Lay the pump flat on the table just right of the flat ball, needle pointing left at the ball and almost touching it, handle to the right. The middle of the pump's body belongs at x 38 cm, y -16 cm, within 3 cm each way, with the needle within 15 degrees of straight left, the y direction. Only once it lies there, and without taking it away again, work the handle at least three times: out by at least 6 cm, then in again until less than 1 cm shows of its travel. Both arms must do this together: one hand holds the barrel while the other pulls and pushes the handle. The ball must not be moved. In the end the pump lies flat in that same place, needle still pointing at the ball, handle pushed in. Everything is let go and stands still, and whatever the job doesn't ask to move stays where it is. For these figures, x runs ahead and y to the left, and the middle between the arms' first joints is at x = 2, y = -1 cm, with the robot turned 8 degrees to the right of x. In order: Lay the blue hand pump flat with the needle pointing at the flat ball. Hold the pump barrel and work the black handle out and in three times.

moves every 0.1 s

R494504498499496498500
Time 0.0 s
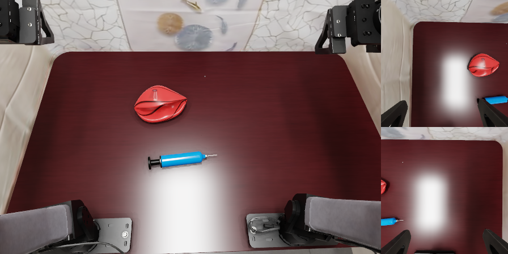C561 R568573331498590543600500505092 L431568327500587549600498504092

R487508496498493496500
R477515491497489494493
R469516488497485492493
R469514487499485492500
R470512489501486492495
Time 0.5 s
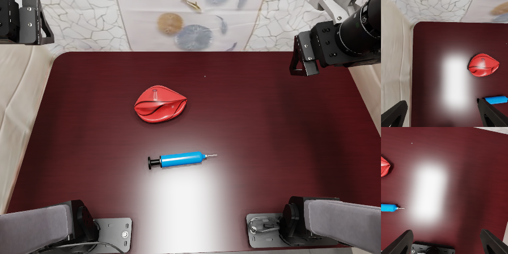C561 R556581326496594534597496523085 L431568327500587549600498504092

R470514490501488492495
R469516490501488492500
R480509495502493494500
R481509495502494495500
R477510495502492495500
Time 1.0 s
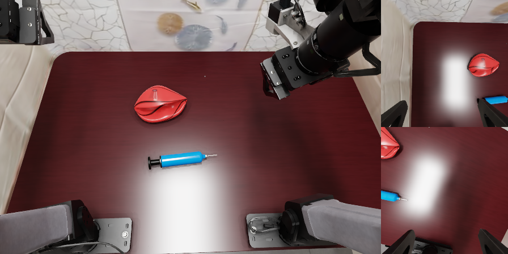C561 R545588322498596529591489541081 L431568327500587549600498504092

R468516490500489494500
R478511493501493496500
R479512495501493496492
R477515495501492496492
R468520492499489495495
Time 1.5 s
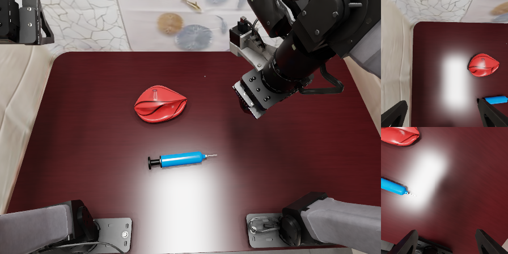C561 R533594317498596526581486557074 L431568327500587549600498504092

R476516495499492496500
R477517497499493496500
R474519496499492496500
R467523492498488495500
R476518495499491496500
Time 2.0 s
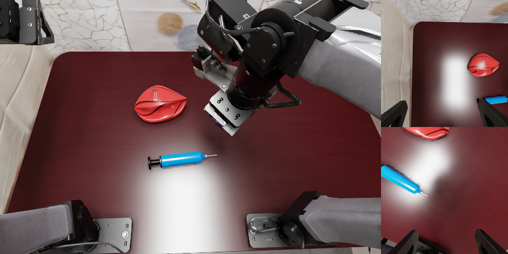C561 R521602313499598521570486570073 L431568327500587549600498504092

R476518496499491496493
R474519495499490496493
R469523492498487495500
R467527491497485495495
R467527491497483495495
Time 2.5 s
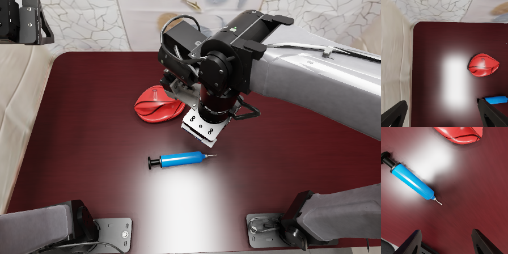C561 R511610310500598518559486580064 L431568327500587549600498504092

R472522493497484496500
R471523491496481497500
R470523490495479497500
R476518492496482498500
R477517492495481499493
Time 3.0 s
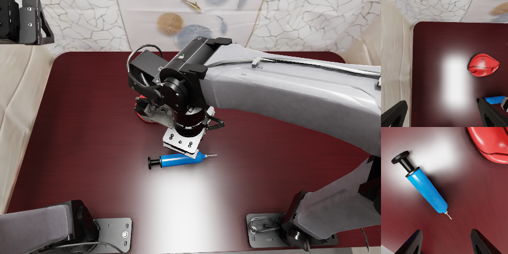C561 R501620307503599512537487592060 L431568327500587549600498504092

R478514493495481500493
R479512493495482500500
R480512493495481499495
R482509494495481500495
R482507496495482501500
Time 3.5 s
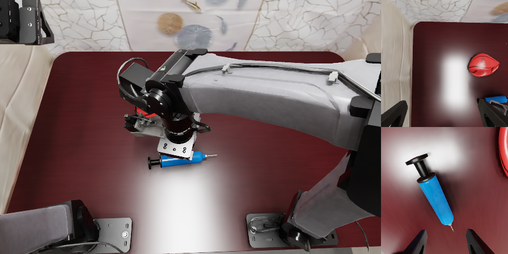C561 R496626305504600507518492598051 L431568327500587549600498504092

R484504496496485501500
R485503497496484502500
R486503496496483502500
R487503496495481501500
R488503497495484501500
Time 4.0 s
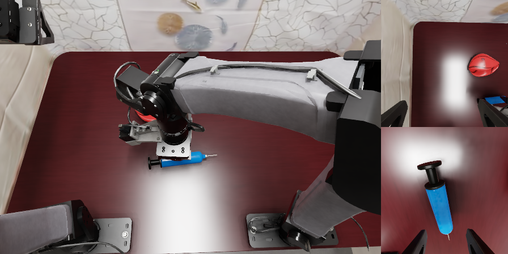C561 R494629304503600503501497600051 L431568327500587549600498504092

R489502497495485501500
R491501497495485501500
R492500498496488502500
R493499499497492502500
R493498499498495501500
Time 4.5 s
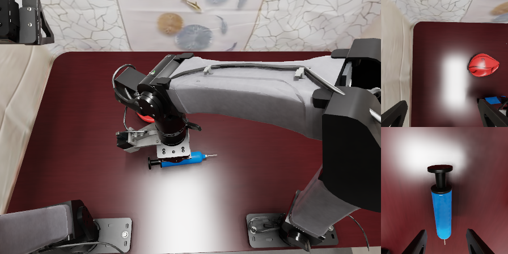C561 R492630304502600501488500599051 L431568327500587549600498504092

R494498499498497501500
R495498499498498501500
R495498500
R496498499
R498498499
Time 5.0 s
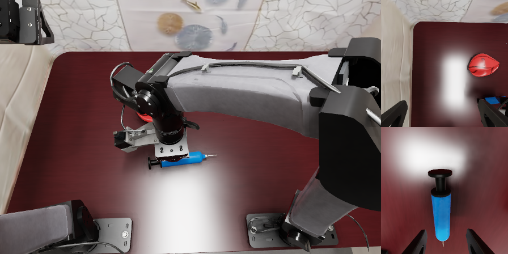C561 R491630304501600500487500599051 L431568327500587549600498504092

hold
R502500498
R503500498
R503501498
R503500499
R503500499
R502500499
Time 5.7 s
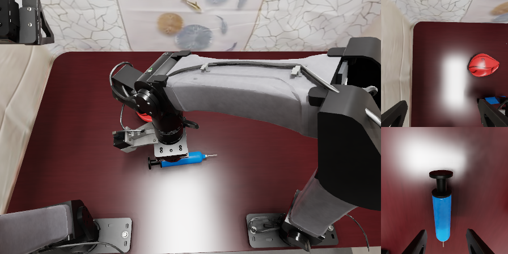C561 R491630304501600499486501599051 L431568327500587549600498504092

hold
hold
hold
R500508499
R499516498
R498523497
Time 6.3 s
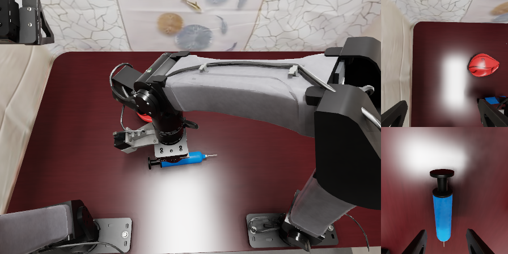C561 R491631304502600498486502599051 L431568327500587549600498504092

R498527497
R497526497501499501500
R495522497
R494519497
R495517497
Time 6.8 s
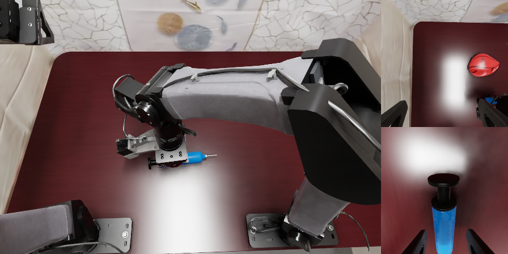C561 R491637303502600498485502599051 L431568327500587549600498504092

R497517497
R497517497
R498518497
R498515497
R498512497
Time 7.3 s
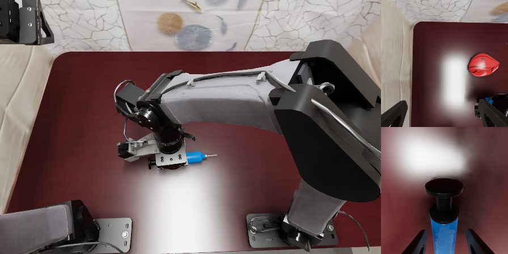C561 R490641303502600498485502599051 L431568327500587549600498504092

R498509497
R498509497
R499509497
R500508497
R500507497
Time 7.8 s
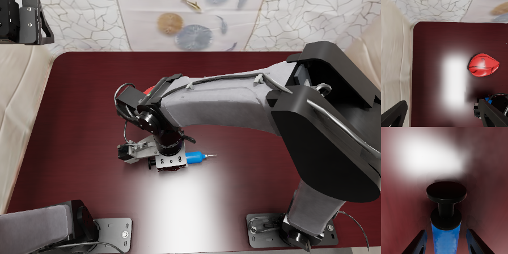C561 R490642302502600499484502599051 L431568327500587549600498504092

R499504499
hold
hold
hold
hold
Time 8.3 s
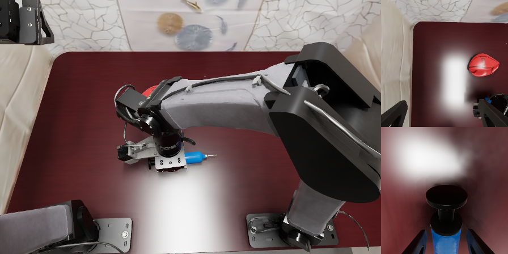C561 R490643302501600499485501599051 L431568327500587549600498504092

hold
R501500500500500499467
R501500500500500499467
R501500500500500499483
R501499500500500499488
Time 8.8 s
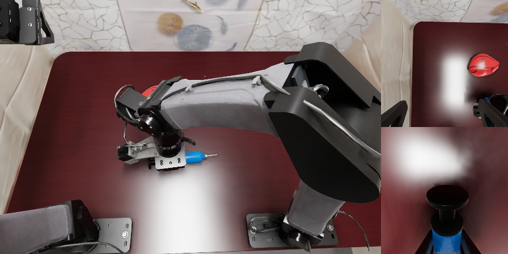C561 R490643302501600499485501599030 L431568327500587549600498504092

R501499500500500499488
R501499500500500499488
R502490501
R503480502
R509460510500508499490
R513440518500516500490
R515436522501521502490
R520439522502525502490
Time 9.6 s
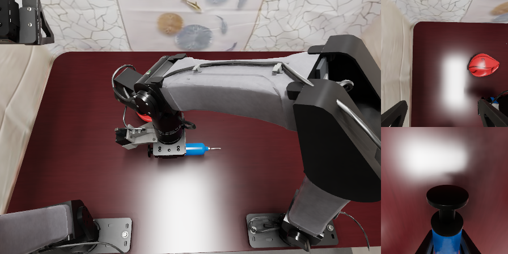C561 R491632306502600498498502600030 L431568327500587549600498504092

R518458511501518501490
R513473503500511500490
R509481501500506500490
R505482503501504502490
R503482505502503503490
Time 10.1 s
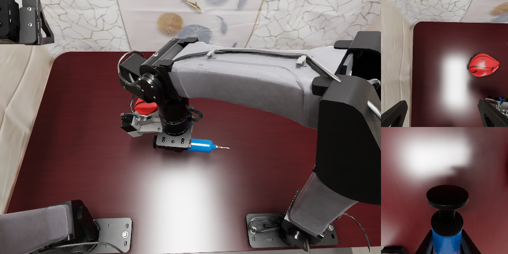C561 R495627307504600497509503600030 L431568327500587549600498504092

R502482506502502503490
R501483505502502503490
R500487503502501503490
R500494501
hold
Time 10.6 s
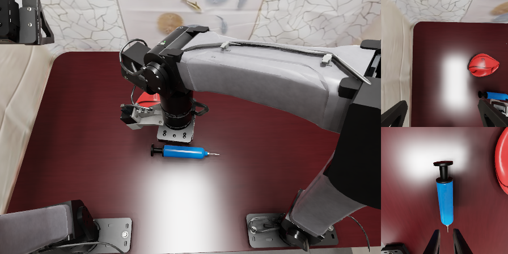C561 R495622308501600499511501599018 L431568327500587549600498504092

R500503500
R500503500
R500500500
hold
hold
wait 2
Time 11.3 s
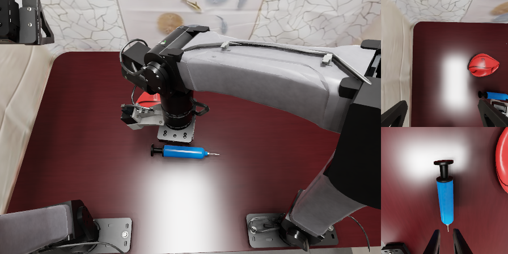C561 R495622308501600499511501599018 L431568327500587549600498504092

R496506501500499500518
R492512501500498500518
R488525501500496500525
R485536501500495500515
R486536501500495500508
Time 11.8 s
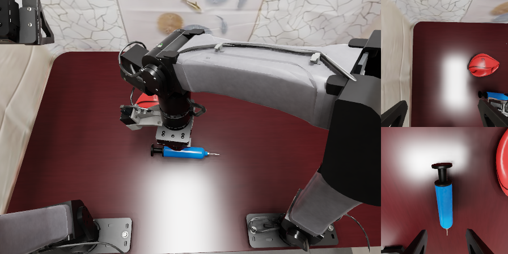C561 R494625309501600499511501599050 L431568327500587549600498504092

R490539500500495500500
R493536498500495500500
R494536497500494500500
R494533497500494500500
R494530497500495500500
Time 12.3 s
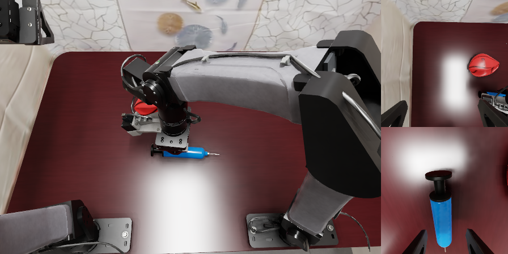C561 R493633310501600499509501600050 L431568327500587549600498504092

R495527497500496500500
R496526496500496500500
R497526495500496499500
R497525495499496499500
R497525495499496499500
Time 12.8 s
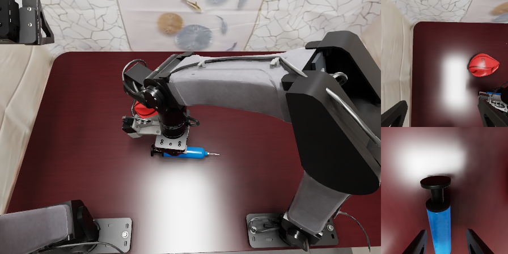C561 R492637310500600500509500600050 L431568327500587549600498504092

R498525494499496499500
R499523493499496499500
R499520493499496499500
R499518494499496499500
R499517494499496499500
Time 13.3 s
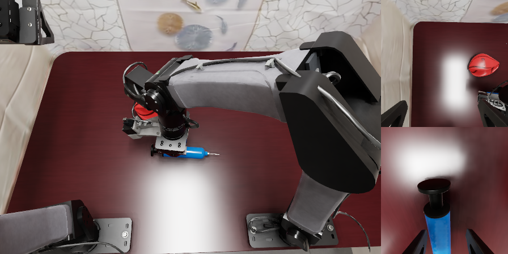C561 R492639310499600500509500600050 L431568327500587549600498504092

R499517493499496498500
R500514494499496498500
R499508496
R499503499
hold
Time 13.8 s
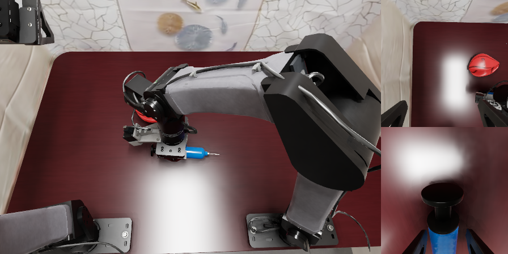C561 R491643309501600499506501600050 L431568327500587549600498504092

hold
hold
hold
hold
R501500500500500500467
R501500500500500500467
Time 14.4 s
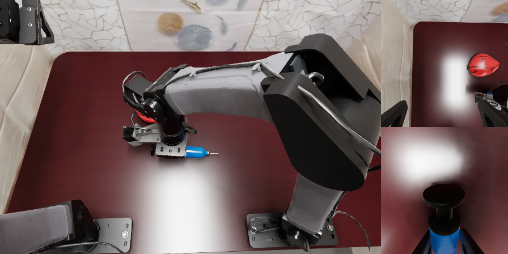C561 R491643309500600499505501600033 L431568327500587549600498504092

R501500500500500500483
R501500500500501500488
R501500500500501500488
R501500500500501500488
R502490501
R503480502
R509460509500509500490
R515440516500516500490
R516433520501522501490
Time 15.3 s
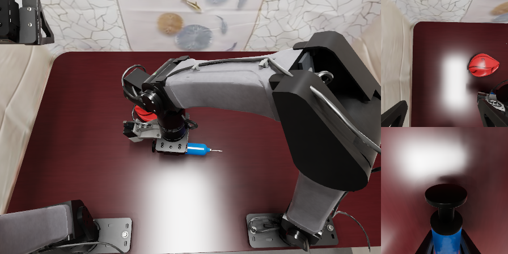C561 R493637311502600498511502599030 L431568327500587549600498504092

R518436521502526502490
R517456511500520500490
R514473502499513499490
R509481500499508499490
R506482502500505500490
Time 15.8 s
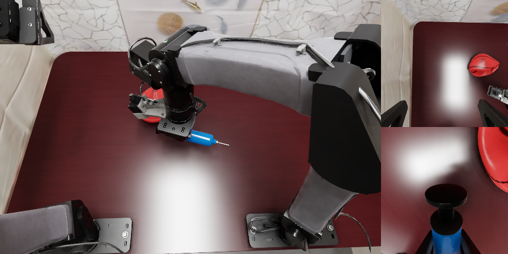C561 R496628314502600498527502596030 L431568327500587549600498504092

R504482503501504501490
R502482504502504502490
R501484504502504502490
R501487503502502502490
R501492502
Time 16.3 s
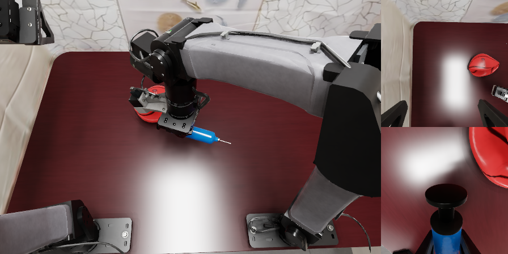C561 R497623314501600499530501595030 L431568327500587549600498504092

R501498501
hold
hold
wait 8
R499501501500518500490
R499501501500535500490
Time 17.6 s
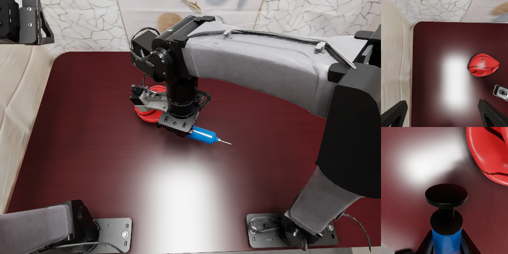C561 R497623314501600499533501595030 L431568327500587549600498504092

R499501501500556500490
R499501501500570500490
R499501500500578500490
R498501500500582500490
R498501500500584500490 L507504502499504501500
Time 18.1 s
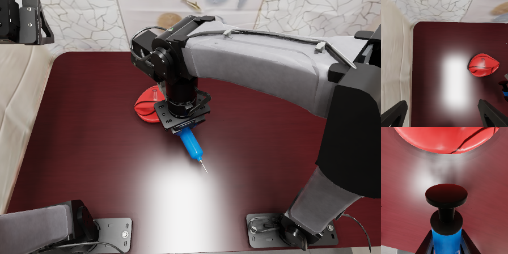C561 R496623314500600499593500536030 L431568327500587549600498504092

R498501500500586500490 L513508504498507501500
R499501500499579500490 L524516508496511502494
R499502500499571500490 L529523511495514503494
R499502500499564500490 L532526514496515504500
R503502504499547499490 L530526516497514504495
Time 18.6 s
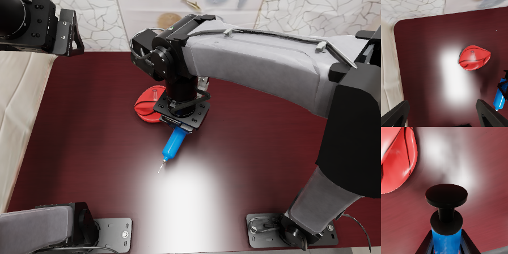C561 R496622315500600500588500452030 L443575329508590543599498487086

R507502507499532499490 L530525517498513504495
R510502511499521499490 L530524519499513504500
R509503508499513499490 L522519516499509503500
R514504513499511499490 L522519516500509503500
R519504518498511499490 L525521515500510502500
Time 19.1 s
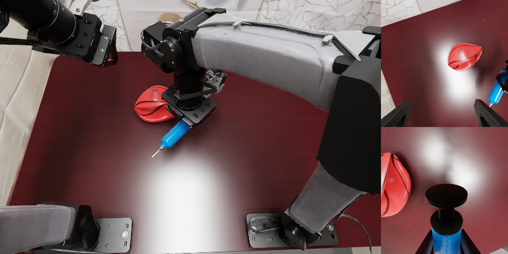C561 R500622320500600500574500432030 L455583334513591538595499470083

R525505525498513499490 L530526516499513503500
R519505519499510499490 L524521514499511502500
R518506519498509499490 L524521515500511502494
R518509520498509499490 L526523515500512502494
R523510526498510499490 L531527515500514502500
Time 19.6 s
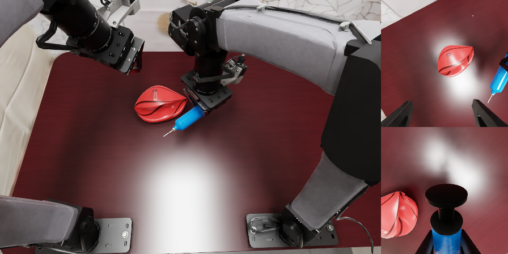C561 R509622329499600501562501421030 L466592338517593534590499456077

R519511521497508499490 L526523513499512502500
R517513521497508499490 L525523513500512501500
R517515522498508499490 L527524514501513500500
R522516526498509499490 L532529514500516500500
R517515521498507499490 L527524511500513500500
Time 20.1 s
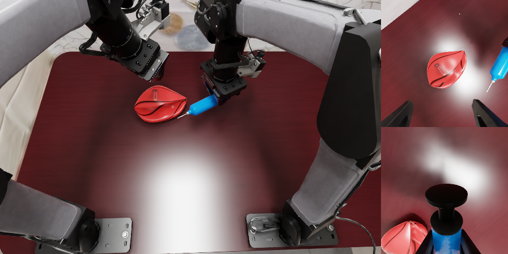C561 R519624339500600500549500413030 L477601342519594529582501443077

R516517523498507500490 L528524510500515499493
R516520525499508500490 L530525510500517497493
R518522527499509500490 L532527510499518497500
R520527528499512500490 L535533509499521497500
R518529527499514500490 L536534508499523496500
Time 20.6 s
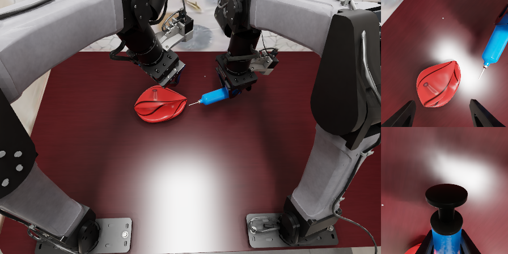C561 R528629348500600499536499407030 L487611346524594524570500429071

R511526521499512500490 L529526506500519496500
R508528517499513500490 L527526505500520495493
R505528514500513500490 L524524504500521495493
R503526512500512500490 L522522502500520495500
R502526508499509500490 L520522500500520495500
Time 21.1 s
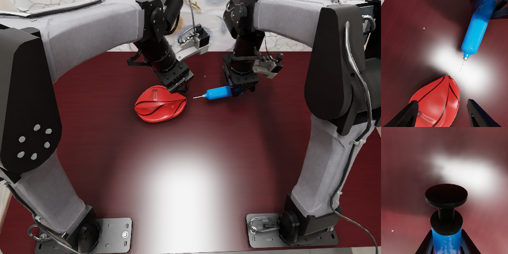C561 R532635354500600500523500403030 L494620349531593519553499416064

R501526504498506500490 L518518499500519495500
R501526502498504500490 L516517498500519495500
R501524499497503500490 L514516497499516495500
R501524497497503499490 L512514497499516495500
R501524494496502499490 L510513496499516495500
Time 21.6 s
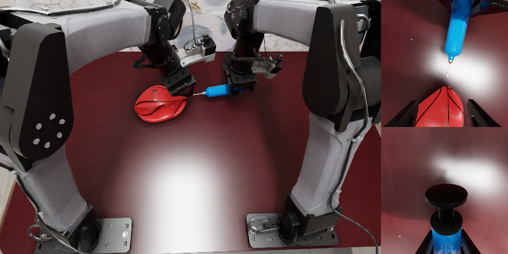C561 R532637357499600503519503402030 L498625350537592514538499407064

R501524492495502499490 L510513496500517494500
R501524491495501499490 L509512496500516494500
R501523491495501499490 L508511497500515494500
R501522491495501499490 L505512496499515495500
R501521491495501499490 L503510496498511495500
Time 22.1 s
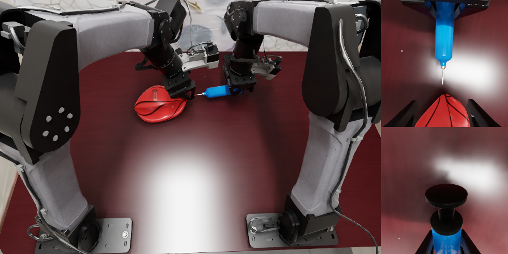C561 R532638357499600503519503402030 L500627350542590510522500402064

R501521491495501499490 L502507496498508496500
R501518492495501499490 L502504497498505496500
R500510496497501500490 L503504497497503497500
R499503499 L502504497497502497500
L502504497497502497500
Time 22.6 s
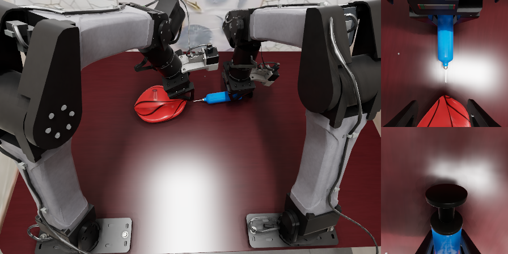C561 R533643355500600499518499402030 L500628350543590508518500402064

L501503497497502497500
L501502498
L501501498
hold
hold
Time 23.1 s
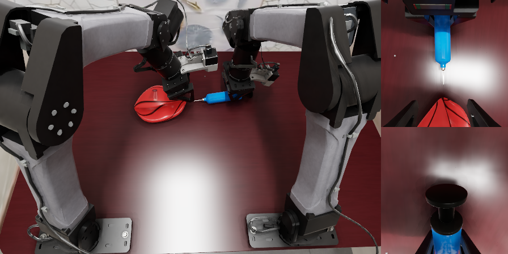C561 R533643355500600499518499402030 L501629349546589506516498401064

hold
hold
R500500500500500500516
R500499501500500499516
R500497501500500499534 L503501501500500501495
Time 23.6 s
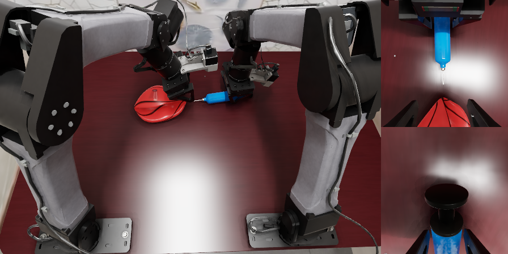C561 R532644355500600499518499402050 L501629349546589505516498401063

R500495501500500499523 L506502502500500501495
R504490502500500501512 L516505504
R508486503500500502500 L525506507
R521485505499500504500 L535509508
R529484506499499506500 L537511510502497500500
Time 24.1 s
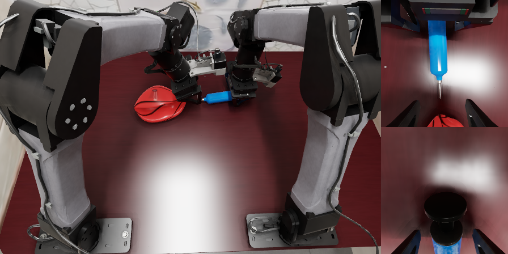C561 R536644356497600498515498401067 L508633349546589501513495401060

R526484505499498505500 L529509512503496500500
R520487503499496505500 L522509514504495500500
R512490502499494505500 L519508515504495501500
R510492502499495506500 L517507516505495501500
R509493502499495505500 L514506514505495501500
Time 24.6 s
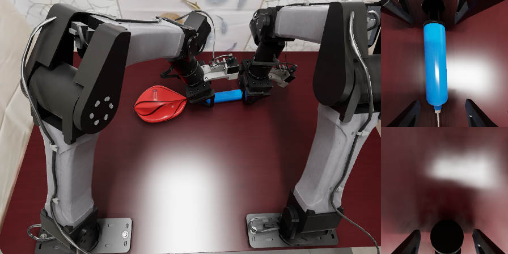C561 R544644357491600497514499401067 L516638350546589501514494401060

R508494501499496504492 L512505512504496501500
R504494501500496503492 L510505512504496501500
R502494501500496502500 L508506512504496501500
R502495501500497502500 L508506511504496502500
R502495501500497502500 L508504510505496502500
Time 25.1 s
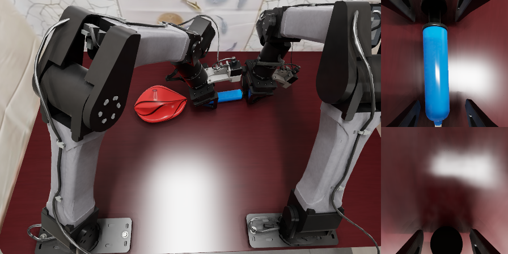C561 R546644357488599497515499401060 L518641350546589501515494401060

R502495501500497501500 L507504510505497501500
R502495501 L506504510505497501500
R501494501 L504503510504496501500
R501494501 L503503508503496502500
R501494501 L502502507503496502500
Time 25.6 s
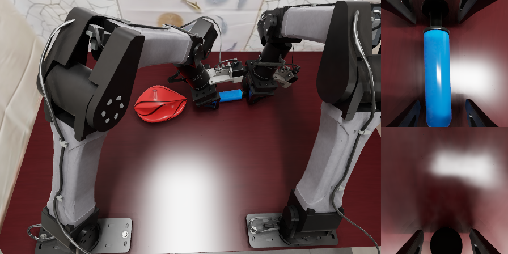C561 R546644357487599497517499401060 L519642351547588502515495401060

R501494501 L502501507503497502500
R501494501 L502501507503497502500
R500495500 L502501507503497502500
R500497499 L502500507503497501500
R500499498 L502499506503498501500
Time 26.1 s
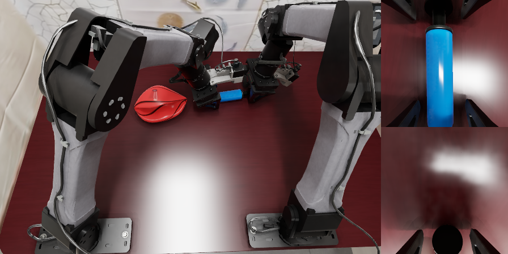C561 R546643358487599496518499402060 L520643352545589504517496401060

L501498505
L501498503
L501499501
hold
hold
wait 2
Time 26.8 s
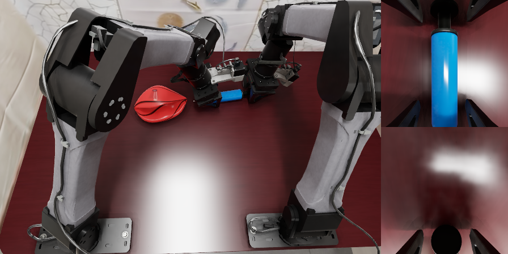C561 R546643357487599496518498402060 L520643353545589507518498402060

R500499501500501500460 L500500499500500500460
R500499501500501500460 L500500499500500499460
R500499501500501500479 L500500500500500500479
R500499500500500500487 L500500500500500500489
R500499500500500500487 L500500500500500500489
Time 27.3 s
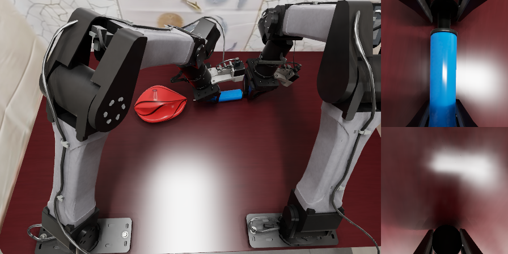C561 R546643358487599496518499402033 L520643353545589507518498402030

R500499500500500500487 L500500500500500500489
R506497501 L499500499
R513494503 L498500499499500502490
R527493505 L497500499
R539494506 L495501497
R534498503 L492504495498501503490
R535501502 L491507493497501503490
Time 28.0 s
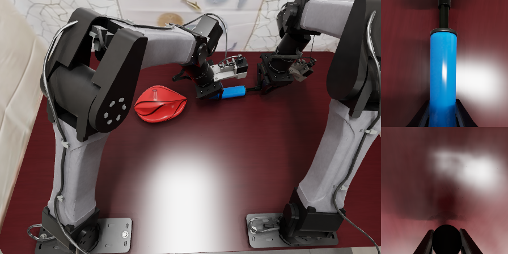C561 R557640361487599498517501402033 L522641355547588509518501402030

R536502502 L491507492497501503490
R529503501 L490507492496501504490
R524502500 L490508491497501502490
R519502499 L491507492498501499490
R508501498 L494506493498501496490
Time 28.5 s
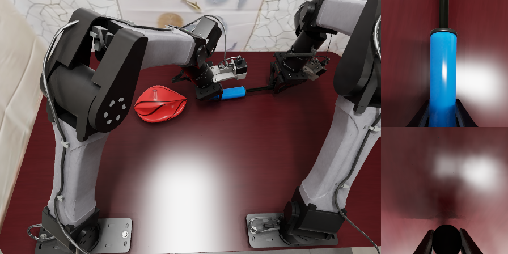C561 R566641362486599497517499401033 L522642354548587508517500402030

R500499498 L497503495499501495490
R486497497 L499499497500500496490
R476499495 L500500497500500496490
R466500493 L500500497499500497490
R456501490 L500500496498500497490
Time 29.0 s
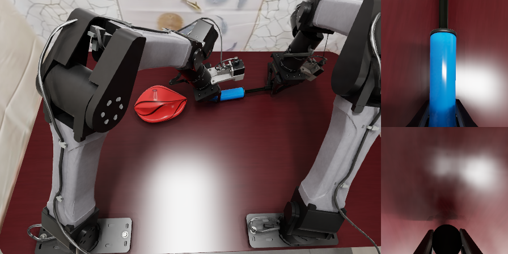C561 R562641361487599496518498402033 L521643354550586509518499402030

R452501489 L501500496
R453501489 L501500496
R460501490 L501500496
R464501490 L501500496
R474501492 L501500496499501501490
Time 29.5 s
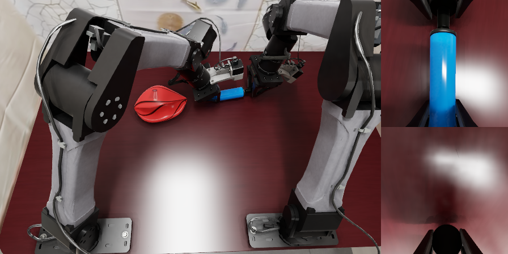C561 R548641359488599495518497402033 L521643354551585508518499402030

R481501493 L501501496498501504490
R496501496 L498501496498501507490
R506502498 L494500499498500510490
R520500502 L494500499498500509490
R533499505 L495500500499500508490
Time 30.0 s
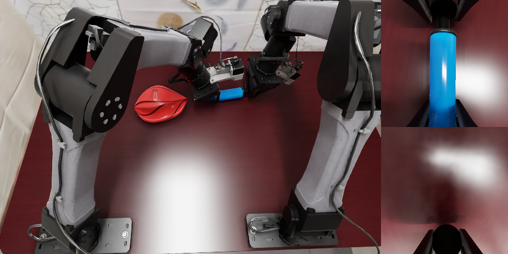C561 R548641358485599494518497402033 L521642353549587507517498402030

R537499506 L496502500499500506490
R542498509 L495503502499500506490
R543499512 L494503502500499506490
R534501511 L493504501499499506490
R530502509 L493505500499499503490
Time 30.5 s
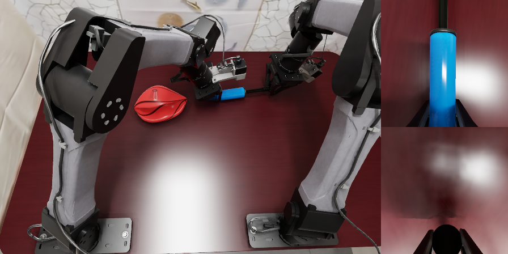C561 R562640360485599495517498401033 L522641353548587507516499401030

R525502508 L494505499499499500490
R514500506 L497505499500499497490
R504500504 L500505500500499495490
R488500501 L501505500501499495490
R477500500 L501503501501499495490
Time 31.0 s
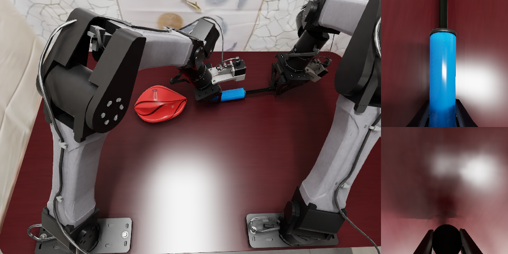C561 R566640360486599495517497401033 L522642353550587507517498401030

R467501497 L501502501501499496490
R457502495 L502500502501500496490
R453502493 L503499501501500497490
R453502493 L503499501501500497490
R459502493 L503499501501500497490
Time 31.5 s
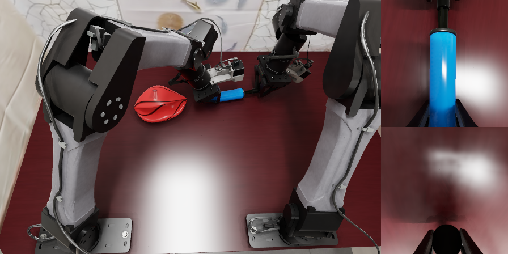C561 R552641359487599494518496402033 L521643353550586507518497402030

R464501494 L503500500501501497490
R474500496503502501490 L502500500501501500490
R481500497503502501490 L502500500500501503490
R497501500503501501490 L499500500500501506490
R507502502 L495500501499500508490
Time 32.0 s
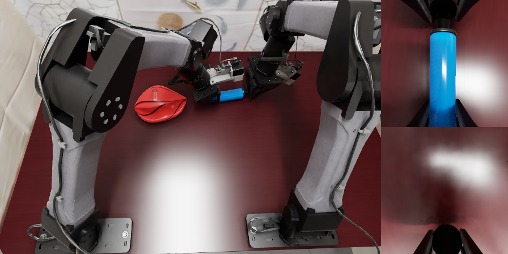C561 R547641357487599494518496402033 L521643353550586506517497402030

R521500505 L495499503500500508490
R533499508 L495500502500500507490
R536499508 L495501501500499506490
R541499510 L494501501500499505490
R541499512 L494501501499499505490
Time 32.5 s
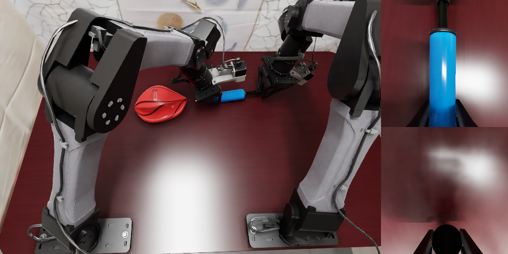C561 R558641358485599495516497401033 L522642352548587506516498401030

R533499512 L493501501499499504490
R528499510 L494501501500499502490
R523498509 L494501501500499500490
R511498507 L496501502500499497490
R499498504 L499501501500499496490
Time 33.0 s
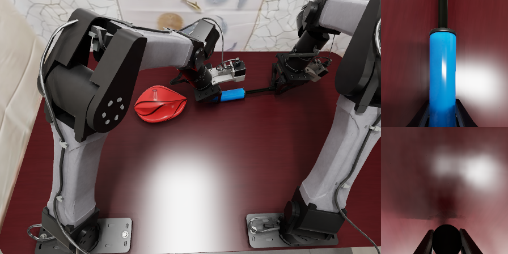C561 R566640361485599496517498401033 L522643353550587508516499401030

R482499499 L500499500500499496490
R469500497 L500499499499499497490
R459501494 L500500499498499498490
R454502492
R459502493
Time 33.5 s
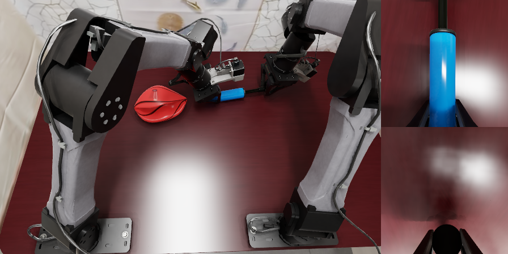C561 R557641360486599495518497402033 L521643353551586508517499401030

R467501494
R473501494
R475501495
R478501495 L500500498
R480501496
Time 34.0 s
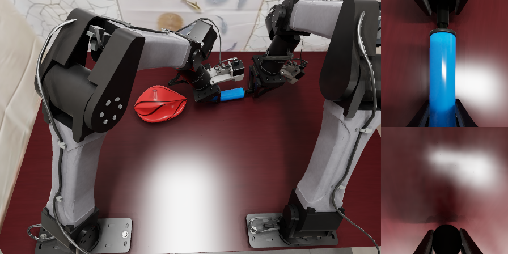C561 R549641358487599494518497402033 L521643353551585508517499402030

R482500496
R484500497
R490502498 L499500498499500503490
R495503498 L497499498499500506490
R497504499 L497498499499500507490
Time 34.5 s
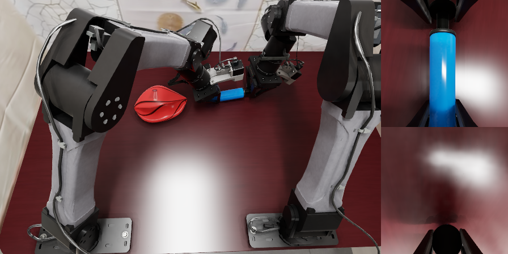C561 R547642358486599494518496402033 L521643353551586507517498401030

R497504499 L496498501499500506490
R497503501503501500490 L497498503500499505490
R498501503504500499490 L498498504501499505490
R498501503504500499490 L498498505501499504490
R498501503504500499490 L498498505501498504490
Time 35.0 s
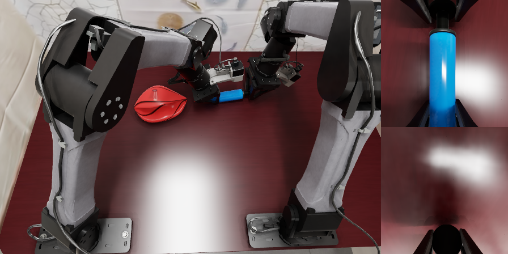C561 R547642357485599493517495402033 L520643352549587505516497401030

R499501503504500499490 L499498505501498504490
R499500504504500499490 L499498504501498503490
R499498504503500498490 L499498505
R499497504503500498490 L500497504
R500497503 L501498503
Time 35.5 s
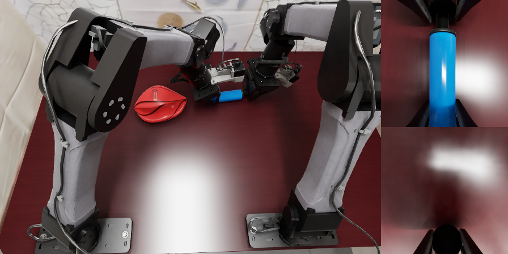C561 R546643357485599495517497401033 L520643353545589506516498401030

R500497502 L502498502
R500497501 L501498502
R500498501 L501498501
L502499501
L502499500
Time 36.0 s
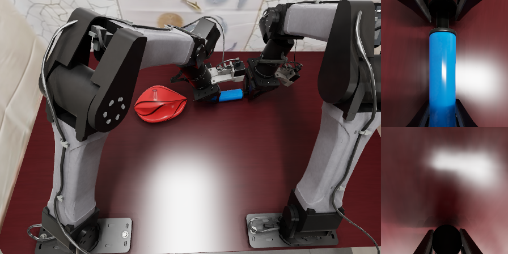C561 R546643357487599496517498401033 L520643353545589506516499401030

hold
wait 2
R503500501500500501517 L501498500
R506500502500500501517 L500498500
R509497501500500501523 L499495499500501500519
R511495500499500501511 L498493499501503500519
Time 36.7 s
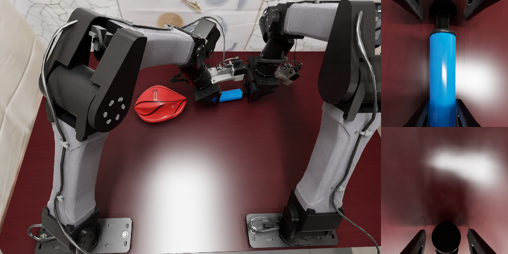C561 R546642358487599498517500401056 L520643353545589506520496402041

R512487500498499501506 L497486499502504500525
R515479500 L496479500503504500513
R516468500 L493465500504504499506
R516461496497498501500 L490453501504504499500
R515460492495497501500 L488442502505504498500
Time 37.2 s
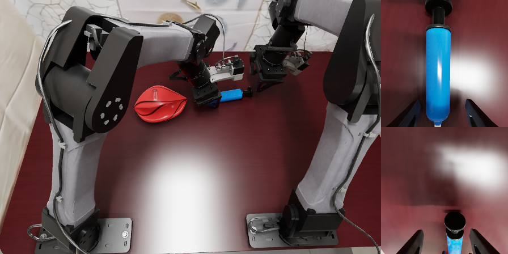C561 R550633362487599502515504401059 L518639351543590503521493402060

R513462488494497501500 L486437503506504497500
R511471486493497501500 L488445500506505498500
R510478484492497501500 L489456497505506499500
R508487485492497501500 L493470496504507499500
R507493487493498501500 L495478497504507499500
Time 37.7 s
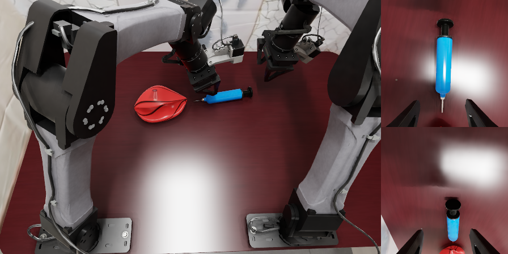C561 R552623362487599502516504401059 L515626352543590505523494403060

R507498488494498501500 L496481499505507498500
R507499490494498501500 L497480501506507498500
R507499491495498501500 L498480502507507497500
R507499491495498501500 L498480502507507497500
R505500493496498501500 L499481502506506497500
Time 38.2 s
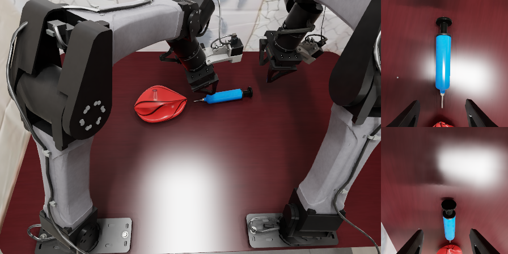C561 R553622361487599499516501401059 L514625352543590505522495403060

R502500495497498501500 L501487501504505498500
R499501497497499501500 L502494499502504498500
R498503498 L502500498500503499500
R499504499 L502502498
R499506499 L501502498
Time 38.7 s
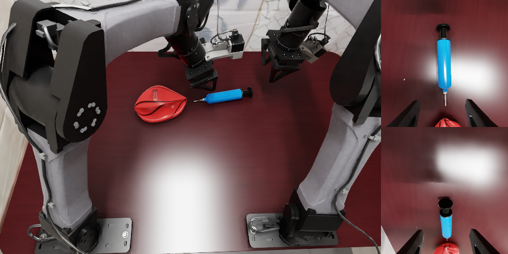C561 R554621359487599497517500402059 L514621352545589507517499401060

R499506500 L501502499
R499506500
R499505500 L500502500
R499505500 L500502500
R499503500 L500502500
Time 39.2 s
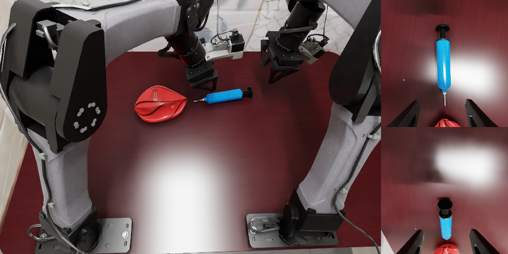C561 R554622359487599496517499402059 L515621352546589506517499401060

hold
hold
hold
hold
hold
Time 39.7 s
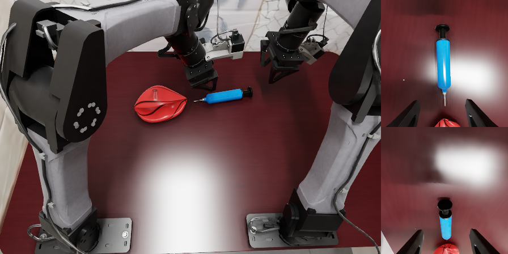C561 R554622359487599496517498402059 L515621352546589506517499401060

hold
hold
hold
hold
hold
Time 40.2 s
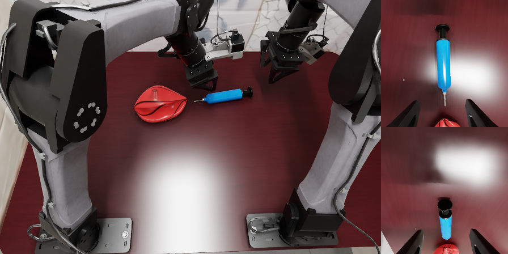C561 R554622359487599496517498402059 L515621352546589506517499401060

hold
hold
hold
hold
hold
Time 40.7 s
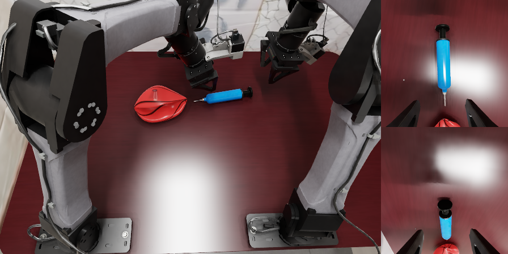C561 R554622359487599496517498402059 L515621352546589506517499401060

done
